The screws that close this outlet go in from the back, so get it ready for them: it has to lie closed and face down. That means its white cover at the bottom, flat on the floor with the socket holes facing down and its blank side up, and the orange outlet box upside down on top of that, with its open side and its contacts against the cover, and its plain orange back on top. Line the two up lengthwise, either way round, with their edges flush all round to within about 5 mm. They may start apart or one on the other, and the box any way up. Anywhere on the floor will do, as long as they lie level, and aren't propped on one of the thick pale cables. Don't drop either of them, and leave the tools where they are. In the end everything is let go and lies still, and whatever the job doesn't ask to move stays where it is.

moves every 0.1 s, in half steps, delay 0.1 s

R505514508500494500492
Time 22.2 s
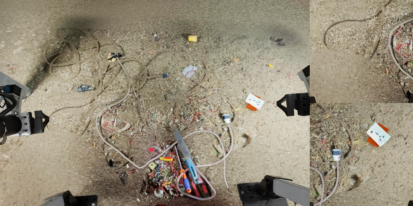C564 R616639320494588547599501512092 L397640303497588547600499508092

R511528515500488500492
R520548525500480500495
R524562534500472502500
R524568536500468502500
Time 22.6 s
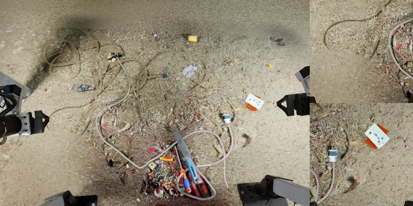C564 R619645322492588547599500516085 L397640303497588547600499508092

R520570535500464502500
R520568535502462502500
R520568537502460504500
R512550527502468504500
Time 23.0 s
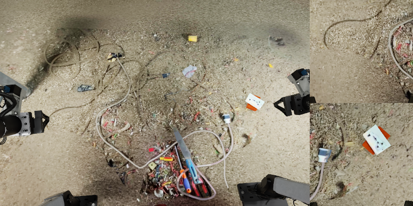C564 R624657329485588544595500531085 L397640303497588547600499508092

R512550529504468504500
R516552533506466502500
R522566537504464504500
R514554527502470504500
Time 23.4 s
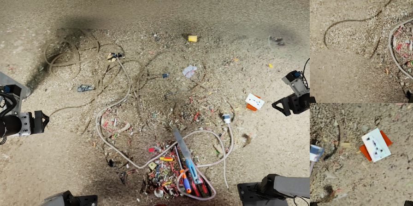C564 R628666334478588542589501545085 L397640303497588547600499508092

R514552527504470504500
R518552533508468502500
R526566538506466504500
R518554527504472504500
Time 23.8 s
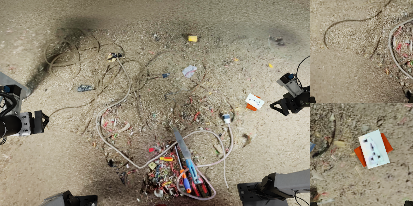C564 R632678339471588537581502559085 L397640303497588547600499508092

R516544527506474504500
R516530531510474503500
R518530533508476502500
R520520535510480501500
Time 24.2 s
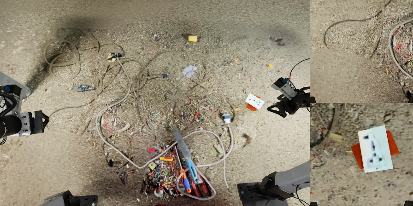C564 R634687341466589531574505567085 L397640303497588547600499508092

R520508535512484501500
R518500531512488501500
R516500529512490501500
R514500527512492501500
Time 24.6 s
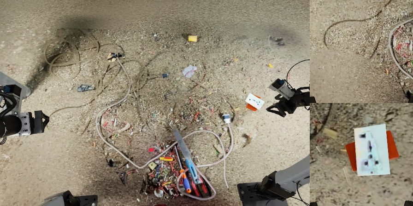C564 R636692343463589528568505573085 L397640303497588547600499508092

R514498527510492503500
R514498525510492503500
R514498525508494502500
R511498521508494502500
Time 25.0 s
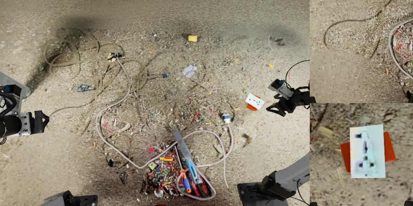C564 R637695345462588528565504576085 L397640303497588547600499508092

R509492519508496502500
R507488516508498502500
R509486517508500502500
R509486517508502504500
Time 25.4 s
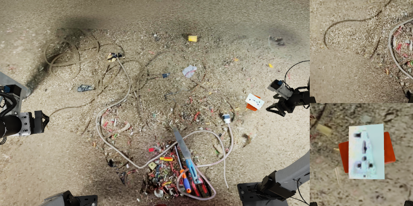C564 R637696346462588527563503578085 L397640303497588547600499508092

R507486516508502504500
R507486514506502504500
R507486514506502502500
R507486516506502502500
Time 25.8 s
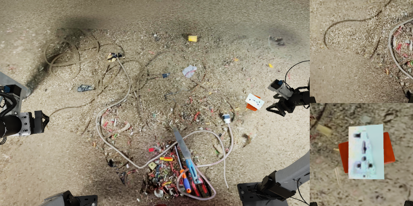C564 R638695346462588527563503578085 L397640303497588547600499508092

R507488514506502502500
R507488514506502502500
R507488514506502502500
R507488514506502502500
R507488514506502502500
R505490512506500502500
R503494508
R502498504
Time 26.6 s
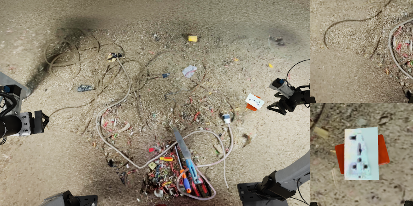C564 R638694347461587529563502578085 L397640303497588547600499508092

hold
hold
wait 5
R494514504
R489528509
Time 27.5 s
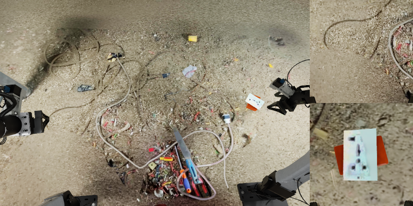C564 R639694348461587530563501578085 L397640303497588547600499508092

R479546509
R468560500492500503500
R460564494488502507500
R458558491488502507500
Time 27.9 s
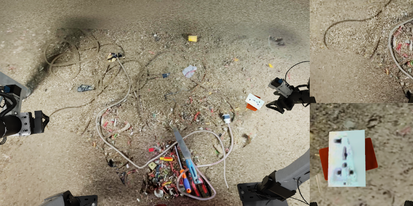C564 R639698352463586534563496578085 L397640303497588547600499508092

R465548490490502505500
R469538488490502505500
R471534488490502503500
R471534488490500503500
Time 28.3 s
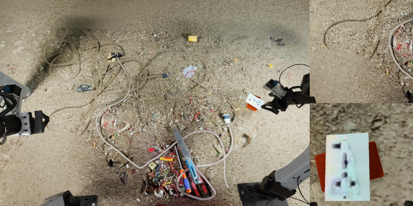C564 R637703353462586534563497577085 L397640303497588547600499508092

R471536486490500503500
R471538486490500503500
R471538486490502503500
R473534484490502503500
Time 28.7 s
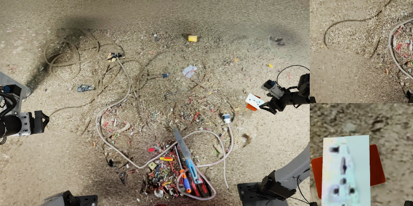C564 R636705354462586534563497578085 L397640303497588547600499508092

R475528482490500503500
R477524483490500503500
R477522483490500503500
R477520483490500503500
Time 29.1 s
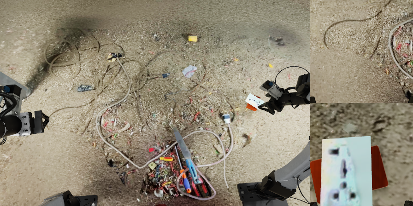C564 R636707354462586534563498577085 L397640303497588547600499508092

R477520483490500503500
R479520485490500503500
R479520485490500503500
R479518485490500503500
R479516485492500501500
R479514485492500501500
R479514485492500501500
R479514485492500501500
R479514485492500501500
R479514485492500501500
R479514485492500501500
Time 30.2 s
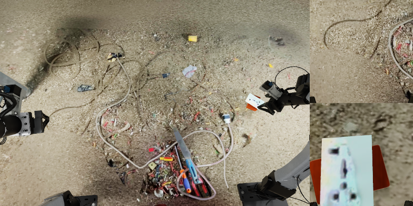C564 R635708354461586533563499577085 L397640303497588547600499508092

R483512487492500501500
R493506492
R498504494
R500502494
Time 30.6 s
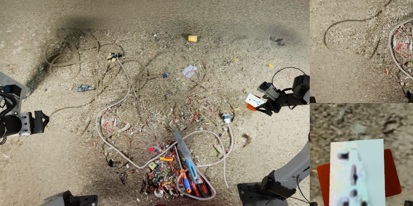C564 R633709353460586531563501578085 L397640303497588547600499508092

R500502494
R500504494
R500504494
R500504494
R500504494
R500504494
R500504494498502500460 L510504503500500494492
R500502494498502500460 L518508503499502490492
R500502494498500500481 L542518509500502476495
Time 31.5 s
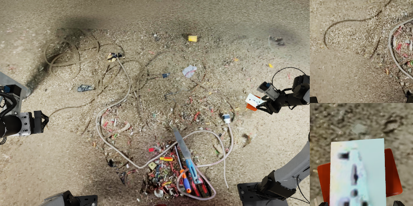C564 R633709352460586531563502578058 L397640303498588547600499508087

R500500496498500498493 L563524514498504464500
R502500496498500498493 L583530517499506452500
R502500496498500498493 L593528520501506446500
R502484498 L597528518500506442500
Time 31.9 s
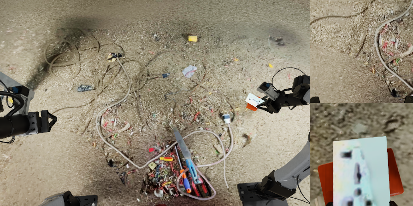C564 R633709352460586530563502577052 L405645305511588546599484507084

R502468498 L601524514500506440500
R490442499506496498490 L601520512500506440500
R482416507516494497490 L604516510500508440500
R485416513518494495490 L578502503501506454500
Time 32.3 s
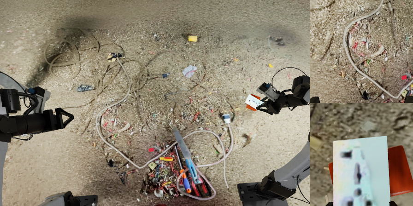C564 R631708350458587527563506578052 L418652309534583544591460505084

R463422512528488498490 L574498499501504456500
R441436506534480502490 L576500503501504454500
R436450498530480506490 L570500498499506458500
R426454491530476508490 L570504496497506456500
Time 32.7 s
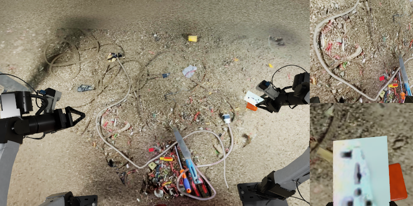C564 R625700350458584533559498581052 L427655311550575543582443504084

R420458491536474508490 L574502501499506454500
R424460491534476508490 L570502496497506458500
R421456489533474510490 L573502493495506456500
R417456489535474510490 L574500495497506454500
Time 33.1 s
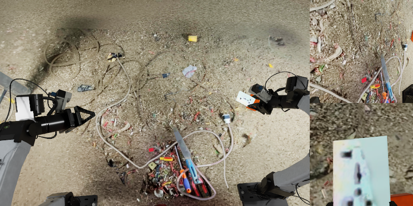C564 R614698349452578540550487586052 L436659313564564543570429502084

R425460487532476508490 L567500490495506458500
R421460485531474510490 L567502488491508457500
R419460485533474510490 L571502490491508455500
R425462483530476508490 L565502488491508459500
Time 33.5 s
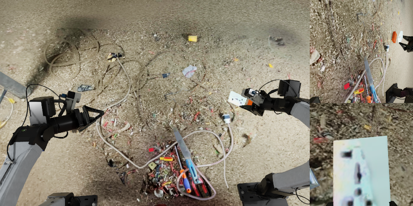C564 R602695348444570545540475588052 L446662316575551543557417499084

R421462481529474510490 L565508484485508457500
R419460485531474510490 L567510488485510455500
R427464483527478510490 L559514486483510459500
R423464479525478510490 L561524486475510458500
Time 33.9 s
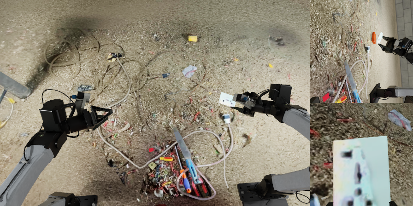C564 R589692346436560548528461588052 L455663317584533543539408493084

R421464481527476510490 L563528490475510458500
R429466482525478510490 L557530490474510464500
R427468479525478512490 L553536489468510466500
R423466479527478512490 L555532493474510464500
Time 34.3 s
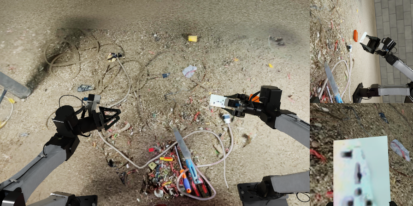C564 R577689344428551548519449584052 L465665319591516539521402492084

R429468480523480509490 L549530493474510468500
R429468478523478509490 L537536492469508478500
R427470479525478510490 L526526496475504482500
R433474480522480507490 L520516497483502487500
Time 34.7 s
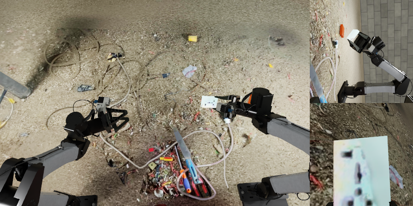C564 R565685342421540546512436576052 L472668318594503535505400496084

R431484480520478507490 L512514499484502493500
R427490481522478507490 L504512498488500497500
R433496482518480505490 L502506498
R431496480518480505490 L502504498
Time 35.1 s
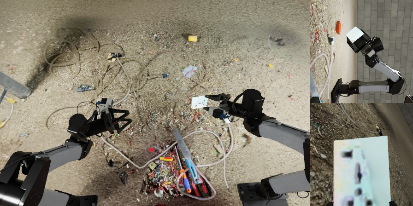C564 R552681340414530541506425566052 L473669318594501533501400502084

R429490484522478505490 L502504498
R435490486522480503490 L502504498
R433486488526480504490 L502504498
R424470493534478506490 L502504498
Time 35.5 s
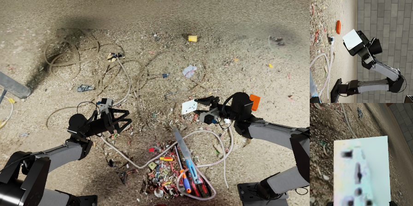C564 R541682336409524533500420560052 L473669318594501533501400502084

R430468500532480506490 L502504498
R426466499534480506490 L502504500
R422464499536478508490
R428464497534480508490
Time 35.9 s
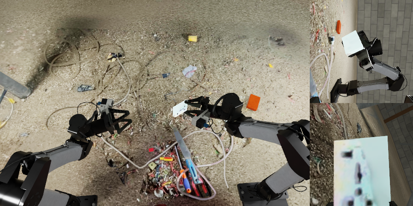C564 R529680334405518525497413549052 L474670318594502533501400503084

R426466495534478508490
R422464495538476508490
R428466495536478508490
R426468493536478508490
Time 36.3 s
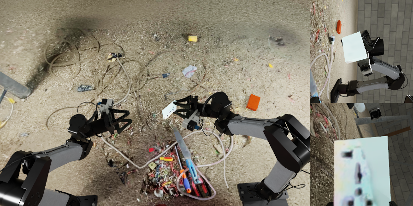C564 R517678332402511515494407535052 L474670318594502533501400503084

R424466493538478508490
R426466493536480508490
R434468494534482508490
R446470497530484508490
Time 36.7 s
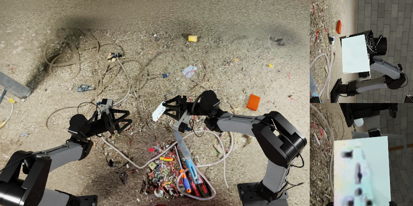C564 R505675330400507505494402521052 L474670318594502533501400503084

R454476499526486508490
R460478499524488507490
R466480500520490505490
R472480500518492505490
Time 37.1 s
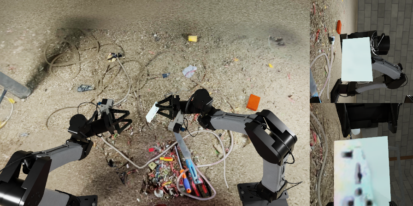C564 R499674329400505498495401511052 L474670318594502533501400503084

R476480502516494505490
R476482502514494505490
R476484502514494505490
R474482502514494505504
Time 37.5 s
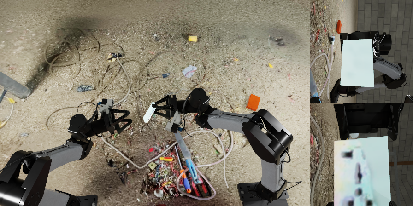C564 R495673328400504495496400507052 L474670318594502533501400503084

R480482503512496505490
R486484503510498505493
R490486505510498505493
R492486507508500504493
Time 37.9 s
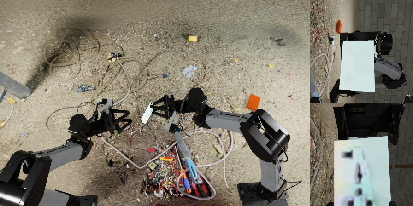C564 R494673328400503493496400504052 L474670318594502533501400503084

R492484507508500504490
R492482507508500504490
R492482507508500504490
R492482507508500504490
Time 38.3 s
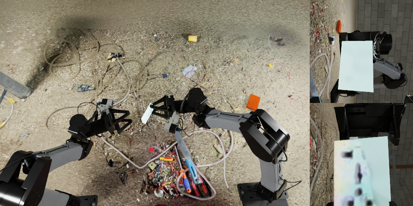C564 R494673328400503493496400504052 L474670318594502533501400503084

R492482507508500504490
R492482507508500504490
R494486506508500502490
R496494502
hold
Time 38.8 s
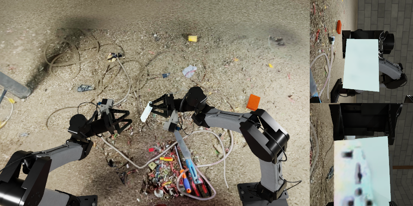C564 R493671329400502493498400501052 L474670318594502533501400503084

hold
hold
hold
R500500502500500500504
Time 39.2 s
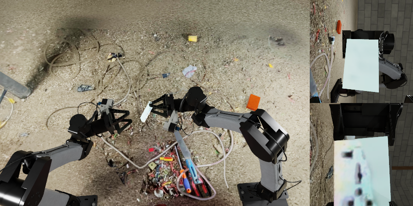C564 R493671328400502493498400500052 L474670318594502533501400503084

R500500502500500500490
R500500502498500500493
R500500500498500500493
R500502500498500500493 L516500505502500498500
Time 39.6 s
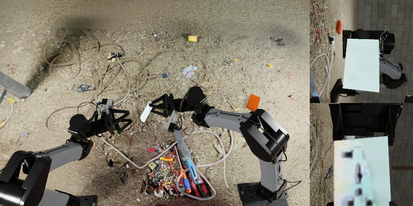C564 R492671329400502492498400500052 L474670318594502533501400503084

L531500510504498498500
L545502517
L549492525504496496500
L544484531508494497500
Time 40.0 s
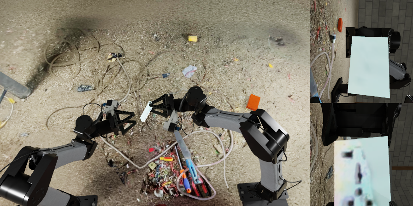C564 R492671329400502492498400500052 L479672318595502532501400503084

L536484528506494496500
L528486526506494496500
L519486521506496496500
L515486519504496498500
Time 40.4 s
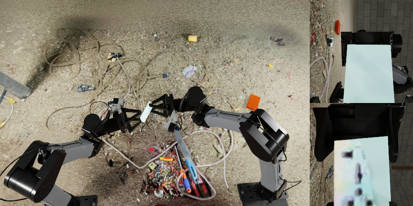C564 R492671329400502492498400500052 L485672320594500533500400501084

L515484519
L519484517
L519488517
L519492517
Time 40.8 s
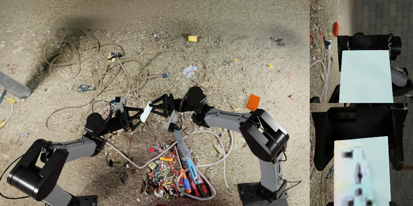C564 R492671329400502492498400501052 L488672322594499534499400500084

L515490515
L509490513
L505490510
L503492510
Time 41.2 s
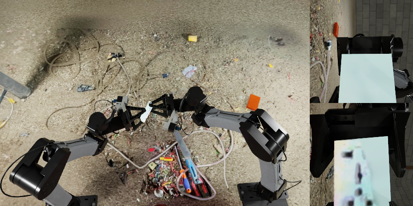C564 R492671329400502492498400501052 L489672322594500534499400500084

L503490510
L503490510
L503490510
L503490508
L503490508
L503490508
L503490508
L503490508
L503492508
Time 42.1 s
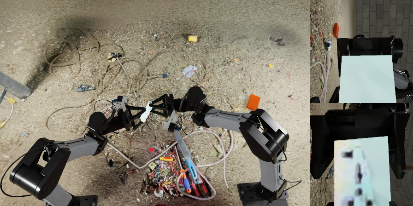C564 R492671329400502492498400501052 L490671323594500535499400500084

L502494504
hold
hold
hold
L500500502502500500460
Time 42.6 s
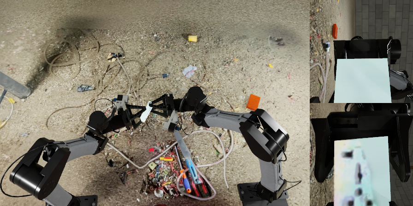C564 R492671329400502492498400501052 L490671323594499535499400500084

L500500502502500500460
L500500502502500500481
L500498500502500500493
L500498500502500500493
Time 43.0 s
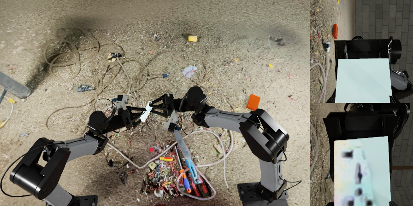C564 R492671329400502492498400501052 L490671324594499535499400500051

L500500500502500500493
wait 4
R500500500500500500533
R500500500500500500533
R500500500500500500519
hold
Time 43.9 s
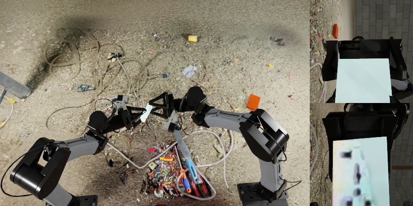C564 R492671329400502492498400501083 L490671324594500535499400500051

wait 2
R504500500
R508500501
R536500502 L496500498
R564500506 L492502498502500502490
R588502507492504498500 L496510500505500512490
R601484516488510497500 L502518500509500523504
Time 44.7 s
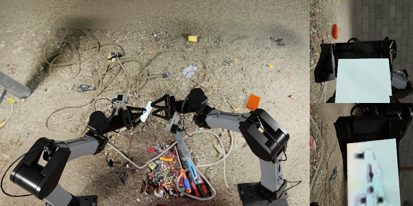C564 R496675328400503492496400503083 L490672324594500535500400499051

R577464511492508501500 L502508500513500519500
R566464508486512501500 L520488507527500522490
R562478506474518496500 L535488512530500530490
R569488512464524494500 L547492517536500538504
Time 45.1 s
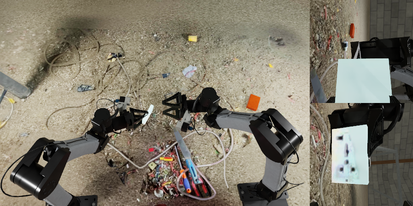C564 R507675330400505497494401511083 L492680324593515534515401501051

R571484520462530494500 L547488523542500539500
R570484526460534494500 L544488527544500541490
R572488527458536493500 L542496529541500543490
R572490529460536494500 L544508529539498545504
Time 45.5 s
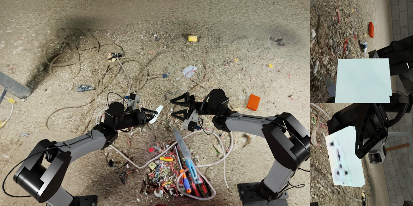C564 R517676330401512506491406533083 L500683326589532534537408489051

R572492529460538496500 L544518531537498544500
R572492527460538496500 L542532531533496546490
R573494525460538496500 L540536533531496548490
R572492527460540496500 L540534535529496548504
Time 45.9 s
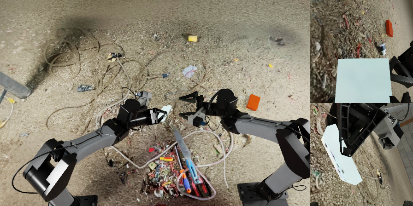C564 R526678333404520519493416554083 L509687328580546538557422474051

R573494525462540498500 L540530535531496548500
R575496525464540498500 L538530534531496548490
R575498523462540500500 L538532534529496548490
R575498523462542500500 L538532534529494548504
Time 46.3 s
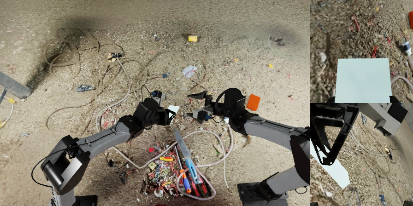C564 R535679336409530530501430572083 L518692331567560543574443465051

R575498521464542500500 L536532534529494548500
R575498521464542500500 L536532534529494550490
R577500521464542500500 L534532534529494550490
R575500521466542500500 L532532534527494548504
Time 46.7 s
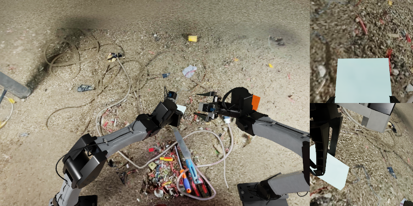C564 R545681339417540539514448584083 L527699335551569551585468458051

R575496521468544500500 L530534534527494548500
R573492523470544502500 L522548531524494540490
R575488525472544502500 L514560527520494533490
R574486527472546502500 L497568518512494525504
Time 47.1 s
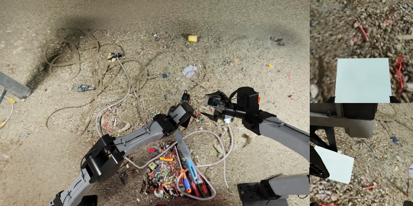C564 R555686340426551544530466589083 L534705338537572559589492455051

R572478531474546502500 L489566511507494516500
R570470534478546503500 L489542509505496508490
R570468536482546503500 L490526505504496504490
R572472535482546503500 L488520501500496504504
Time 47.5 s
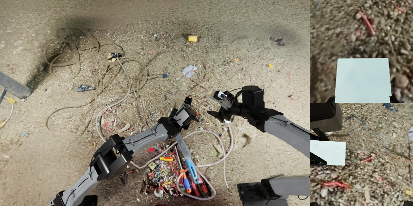C564 R565689341437563547548484586083 L535713340531571563590500456051

R572474533480548503500 L486524499498498506500
R572474533480548503500 L486524497498498506490
R572476533480548501500 L486524497498498506490
R574480533480548501500 L484524497498496506504
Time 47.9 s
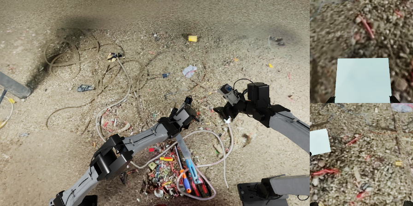C564 R574690344448571548566497575083 L535713340532570564590500456051

R576486533480550501500 L484524497498496506500
R576494531478550499500 L484524497498496506490
R576500529476550498500 L486524497496498506490
R576498529478550499500 L486526495496498506504
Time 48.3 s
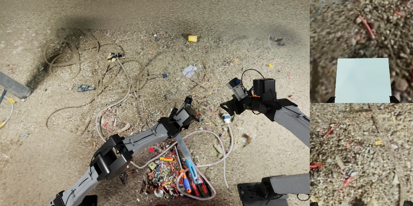C564 R584690347460579547581506558083 L535713341531570564590500456051

R578496529480550497500 L486524495496498506500
R578496527480552497500 L486524495496498506490
R578498527480552497500 L486524495496498506490
R580498527480552495500 L486524495496498506504
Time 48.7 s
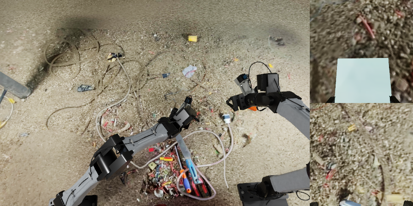C564 R594692349472586542592512536083 L535713341531570564590500456051

R582500527480552495500 L486524495496498506500
R582498527480552493500 L488522497498498506490
R583498525482552493500 L490518497
R583498523483554491500 L494510500498498502504
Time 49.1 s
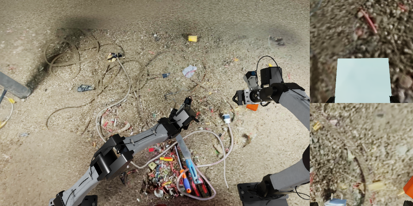C564 R604694352483592534598514512083 L534715340530571563590501456051

R585500523483554491500 L494506500
R583500523485552489500 L494506500500498502490
R579500521487548489500 L494506500
R567496516491540489500 L494508500498498502504
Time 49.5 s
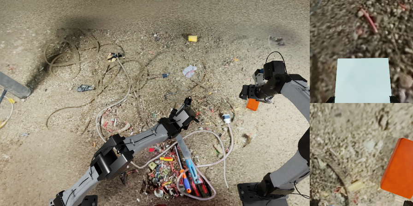C564 R614696354494597525599510486083 L534715340530571563590501456051

R559494514493534492500 L494506500
R553492511495528492500 L494506500498498502490
R547494511495526492500 L494506500
R544494509495522492500 L494506500498498502504
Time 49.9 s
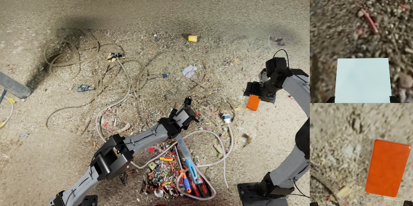C564 R620697356500598518595505470083 L534715340530571563590501456051

R542494509497520492500 L494506500
R538492506498516494500 L494506500500498502490
R538492504498516494500 L494506500
R538492504498516494500 L494506500500498502504
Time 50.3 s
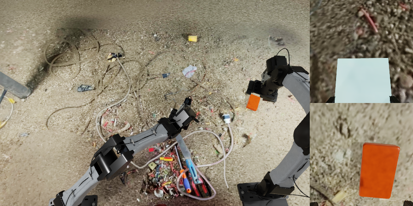C564 R623698357502599515593503464083 L534715340530571563590501456051

R536494506498516494500 L494506500
R532494504498512494500 L494506500498498502490
R528492504500508494500 L496506500
R524490502500506494500 L496506500498498502504
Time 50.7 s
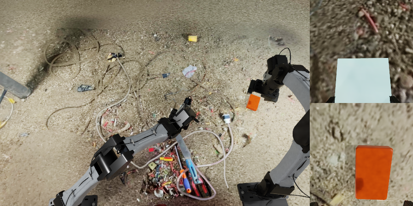C564 R624698357504599513592502460083 L534715340530571564590502456051

R524490502500506496500 L496506500
R522490501502506496500 L496506500500500500490
R522492501502506496500 L496506500
R522492501500504496500 L494506500498498502504
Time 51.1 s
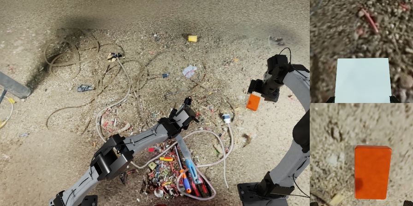C564 R625698357504599513591502459083 L534715340530571564590502456051

R522492501500504496500 L494506498
R522492501502504496500 L496506500498498502490
R522492501502504496500 L496506500
R522492501502504496500 L496504500498500500504
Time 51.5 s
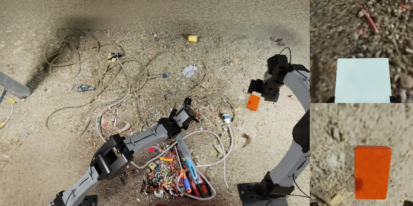C564 R625698357504599513591502459083 L534715340530571564590502456051

R522492501502504496500 L496504500
R522492501502504496500 L496506500498500502490
R522492501502504496500 L496506498
R522492501502504496500 L496506498498500502504
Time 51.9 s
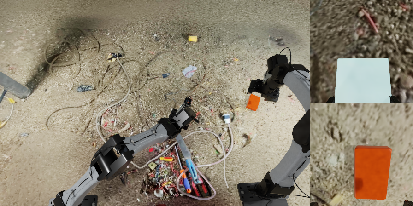C564 R625698357504599513591502459083 L534715340530571564590502456051

R518492501 L496506498
R512492503 L496506500498498502490
R506492502 L496506500
R504492502 L496504500498498500504
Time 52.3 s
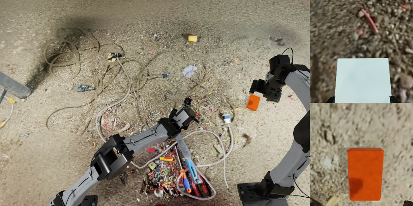C564 R627698357505599513591501457083 L534715340530571564590502456051

R504492502 L498504500
R502492502 L496506500498500500490
R502492502 L496506500
R502492502 L496506498498500502504
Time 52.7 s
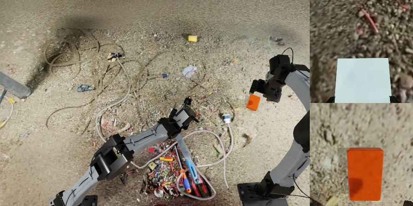C564 R627698357506599513590501457083 L534715340530571564590502456051

R502492502 L496506498
R502492502 L496506498498500502490
R504510504 L498504500498500500533
R506526504502502498500 L498502500500500500533
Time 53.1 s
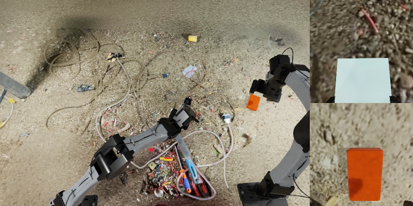C564 R627698357506599514590501457084 L534715340529571563590502456057

R508556501 L500498500500500500519
R509588491492502499500 L500494498
R507596482488502501500 L500492498
R503594478484502503500 L493466486
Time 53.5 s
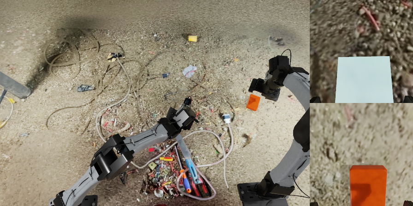C564 R629705362507598520590502457084 L534715340529572563590502456082

R501580478486500501500 L486442471
R499556482490500501500 L473420458
R497542478490500501500 L471400456504500494500
R497532478490500501500 L474384464507500490500
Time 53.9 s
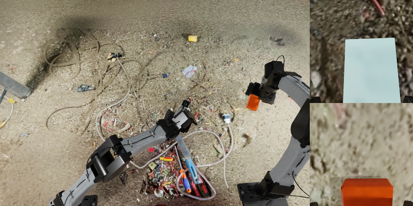C564 R629711362507598518590501456084 L529715335525575561590505456082

R497530478490500501500 L461382478509500487500
R497530478490500501500 L445390489509498485500
R497530478490500501500 L434404492509498485500
R497530478490500501500 L428416497507500486500
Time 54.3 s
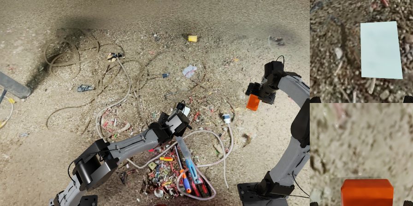C564 R629711361507598517590501456084 L519705328525575561590505456082

R499524482492500501500 L422424503507500488500
R499514488 L424426505507502486500
R500504496 L452432503507504486500
L454434501507506486500
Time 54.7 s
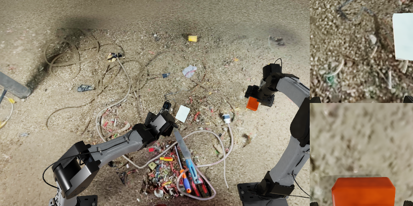C564 R629714359507599514590500456084 L506702328523575562591506459082

L446438497507508486500
L430436496505508488500
L450436501507506488500
L460436501509506487500
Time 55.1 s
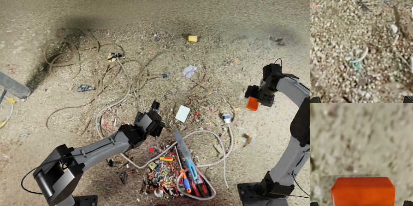C564 R629714359507599514590500456084 L494699327523575562591506459082

L464444498507508486500
L460448497505508488500
L466446502507506488500
L478446501509508489500
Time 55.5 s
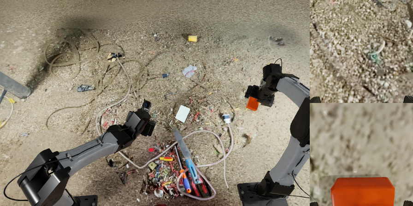C564 R629714359507599514590500456084 L486697327524575562591505459082

L486450499509508489500
L490452501507506488500
L490454503507506488500
L490454501507506488500
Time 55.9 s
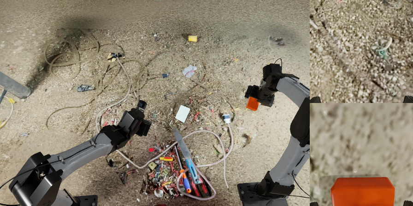C564 R629714359507599514590500456084 L481696326524575562591505458082

L490456501507506488500
L492454501507506488500
L494456502509506489500
L500456500509504489500
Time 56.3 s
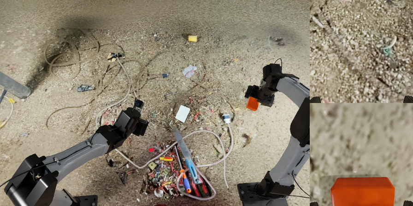C564 R629714359507599514590500456084 L479695326525575561591505458082

L504458500509504489500
L508458502509504489500
L508458502509504489500
L508456504509504489500
L508456504509504489500
L510456505509504489500
L510456505509504489500
L510456505509504489500
L510456505509504489500
L510456505509504489500
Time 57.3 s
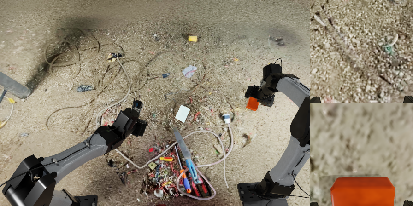C564 R629714359507599514590500456084 L478695326525575562591505458082

L508462504507504488500
L504478502504504492500
L502492500
hold
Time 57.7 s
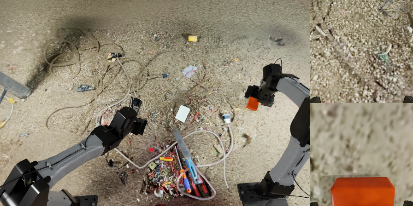C564 R629714359507599514590500456084 L479690327529571564590502457082

hold
hold
R500500500500500500460
R500500500500500500460
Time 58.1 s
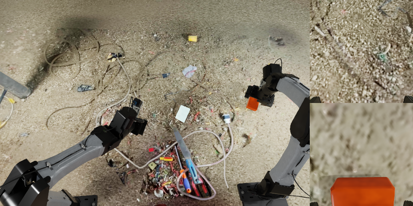C564 R629714359507599514590500456074 L479690326530571564590502456082

R500500500500500500481
R500500500500500500493
R500500500500500500493
R498500500500500500493
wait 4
R500484500
R500466500
R488436499
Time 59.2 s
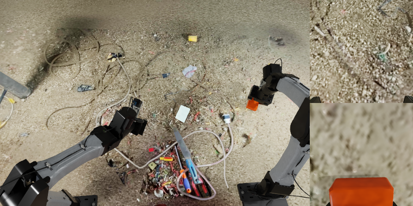C564 R629714359507599513590500456052 L479690326530571563590501456082

R478406505
R451404517512500499490
R428404528522500497490
R414414525522500497490
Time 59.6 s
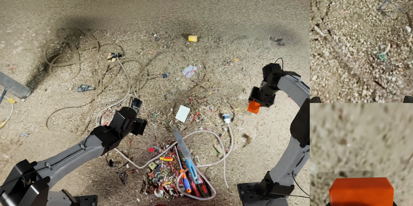C564 R626711354505600505590497456052 L479690326530571563590501456082

R411430512518502497490
R416446505514504497490
R416454497512506497490
R436458496512506497490
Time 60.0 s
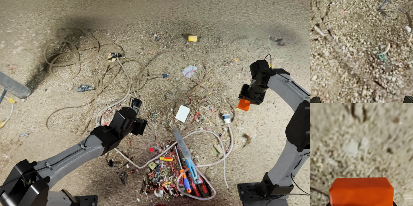C564 R611706355505599509591499459052 L479690326530571563590501456082

R436460492510506497490
R430460492510506497490
R417460489510504497490
R432460492512504497490
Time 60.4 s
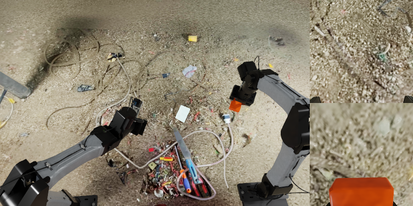C564 R598706352506599509591498459052 L479690326530571563590501456082

R434460492512506497490
R432460492512508497490
R418460491512506497490
R432460498512504499490
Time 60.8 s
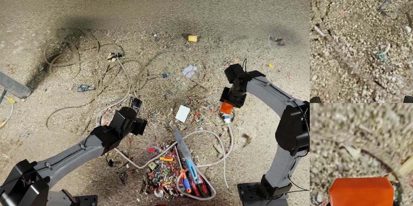C564 R588706350507599508591497459052 L479690326530571563590501456082

R432460502514506499490
R425460507514506501490
R411460506514506501490
R425466509514504501490
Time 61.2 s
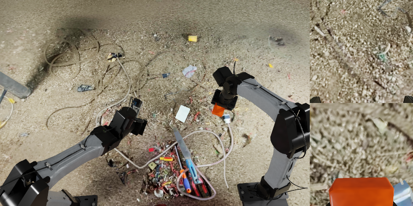C564 R577704346507599509591497459052 L479690326530571564590501456082

R426478505510506499490
R424482503508506499490
R410480502510506499490
R426478503512504499490
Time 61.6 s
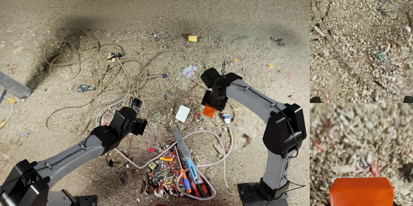C564 R566703345507599509591497459052 L479690326530571564590501456082

R426478503512504501490
R424478503510506499490
R414478503510506499490
R424480501510504501490
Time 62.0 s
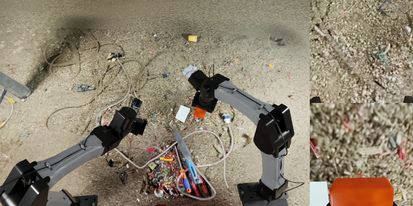C564 R554703343508599510591497459052 L479690326530571564590501456082

R434484502512504501490
R446488505510504501490
R449490507510504501490
R452492505510504501490
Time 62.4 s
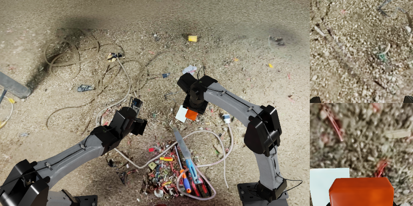C564 R545704341508599510591497459052 L479690326530571564590501456082

R458488503510502501490
R464484506510502501490
R474482506510502501490
R477486509510502501490
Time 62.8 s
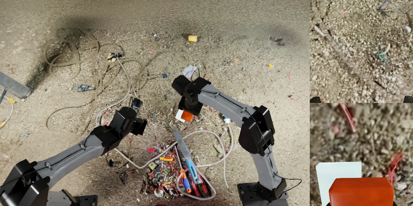C564 R541706340508599510591497458052 L479690326530571564590501456082

R477490509510502501490
R477496509510500501490
R476498506508500499490
R478494507510500501490
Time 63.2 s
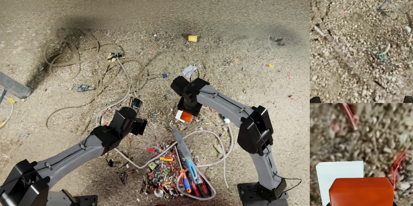C564 R540707340508599510590497458052 L479690326530571564590501456082

R480490507510500501490
R483484509510500501490
R486484507508500499490
R486484507508500499490
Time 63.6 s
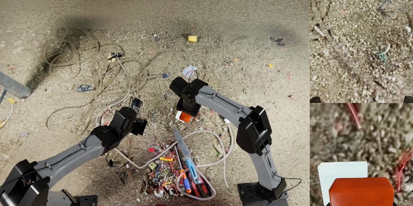C564 R539708340508599510591497458052 L479690326530571564590501456083

R486484507510500501490
R483482509510500501490
R486482505508500501490
R486482507508500501490
R486480507510500501490
R486482507510500501490
R486482507508500501490
R486482505508500501490
R486480507510500501490
R486482507508500501490
R486482505508500501490
R486482507510500501490
R486482507510500501490
R486482505508500501490
R486482505508500501490
R486482507508500501490
R486482507508500501490
R486482507510500501490
R486482507510500501490
R486482505508500501490
R486482505508500501490
R484482507510500501490
R483484509510500503490
R479486513510498505490
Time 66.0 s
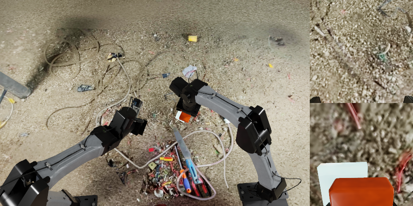C564 R539709340508599510590497457052 L479690326530571564590501456083

R477490515510498507490
R479490513508498506490
R481494511506498506490
R481496511505496508490
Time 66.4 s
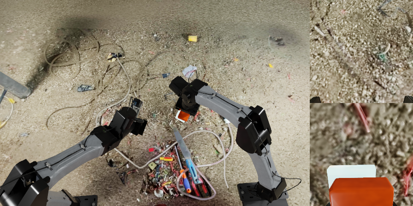C564 R537708342506599513590500457052 L479690326530571564590501456083

R481496509506496506490
R486502501
R490506499500496502490
R492508499
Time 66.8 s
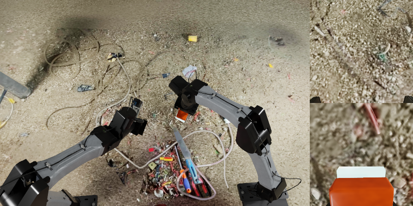C564 R535709343502599515591504458052 L479690326530571564590501456083

R494512498498496500490
R496510498
R496508500
R496504500
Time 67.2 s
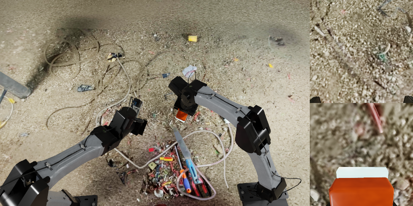C564 R535710343502599513591504458052 L479690326530571564590501456083

R496502500
R496502500
R496500502
R496498502
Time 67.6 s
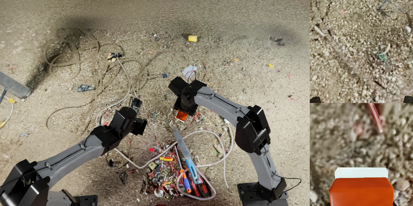C564 R535711343502599513591503459052 L479690326530571564590501456083

R494498502
R494498502
R494498502
R494498502
R494498502
R494498502
R494498502
R494498502
R494498502
R494498502
R494498502
R494498502
R496496502
R496498502
R496498502
R496498502
R496498502
R496498502
R498498502
R498498502
R498498502500500500534
R498498502500500500534
R498498502500500500520
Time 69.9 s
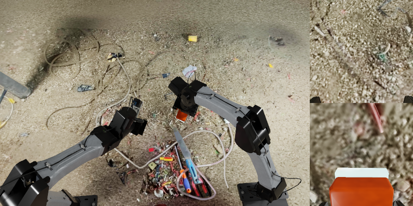C564 R535711343502599513591503459074 L479690326530571564590501456083

R498496500
R498476498
R498458494
R497420490
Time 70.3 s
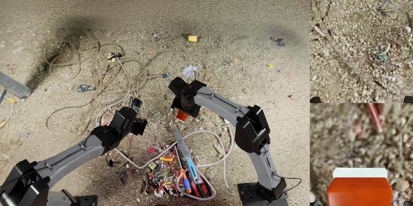C564 R536711342503599512591502459084 L479690326530571564590501456083

R493386488506500506500
R493366486509500509500
R491352481513500511500
R487362485515500513500
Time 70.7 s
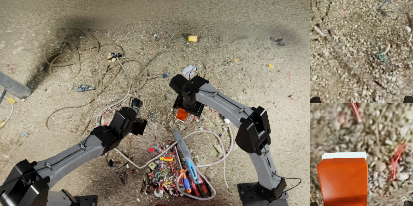C564 R538702339508599507591496459084 L479690326530571564590501456083

R487384491515502513500
R490420495511502511500
R492444498509502509500
R492452498509502509500
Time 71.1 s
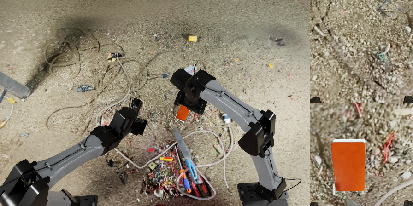C564 R538691337505599509592499460084 L479690326530571564590501456083

R492452498509502509500
R492452498509502509500
R492452498509502509500
R492452498509502509500
R494458498509502509500
R496468500506502506500
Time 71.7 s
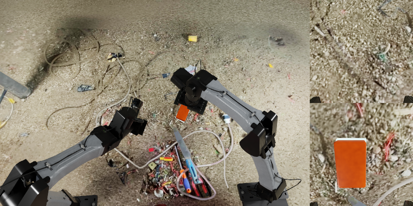C564 R537688337504599511592501460084 L479690326530571564590501456083

R500486498
hold
R500506500
R500506500
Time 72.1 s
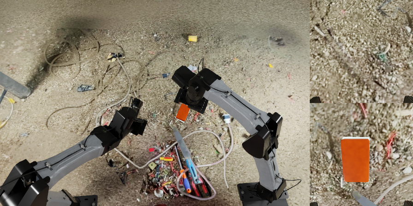C564 R537684337501599514591505459084 L479690326530571564590501456083

R500504500
R500504500
R500506500
R500506500
R500506500
R500506500
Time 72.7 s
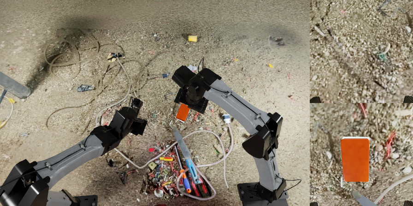C564 R537684337501599514591505459084 L479690326530571564590501456083

R500506500
R500506500
R500508500
R500508500
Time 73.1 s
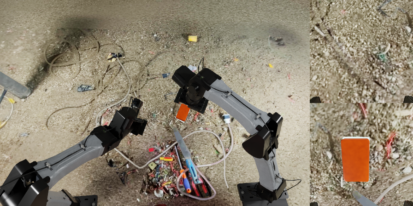C564 R537684337501599514591505459084 L479690326530571564590501456083

R500508498
R500508498
R502508498
R502508498
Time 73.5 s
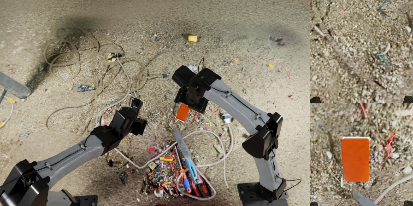C564 R537684337501599514591505459084 L479690326530571564590501456083

R502508498
R502508498
R502508498
R500508498
R502508498
R502508498
R500508498
R502508498
done
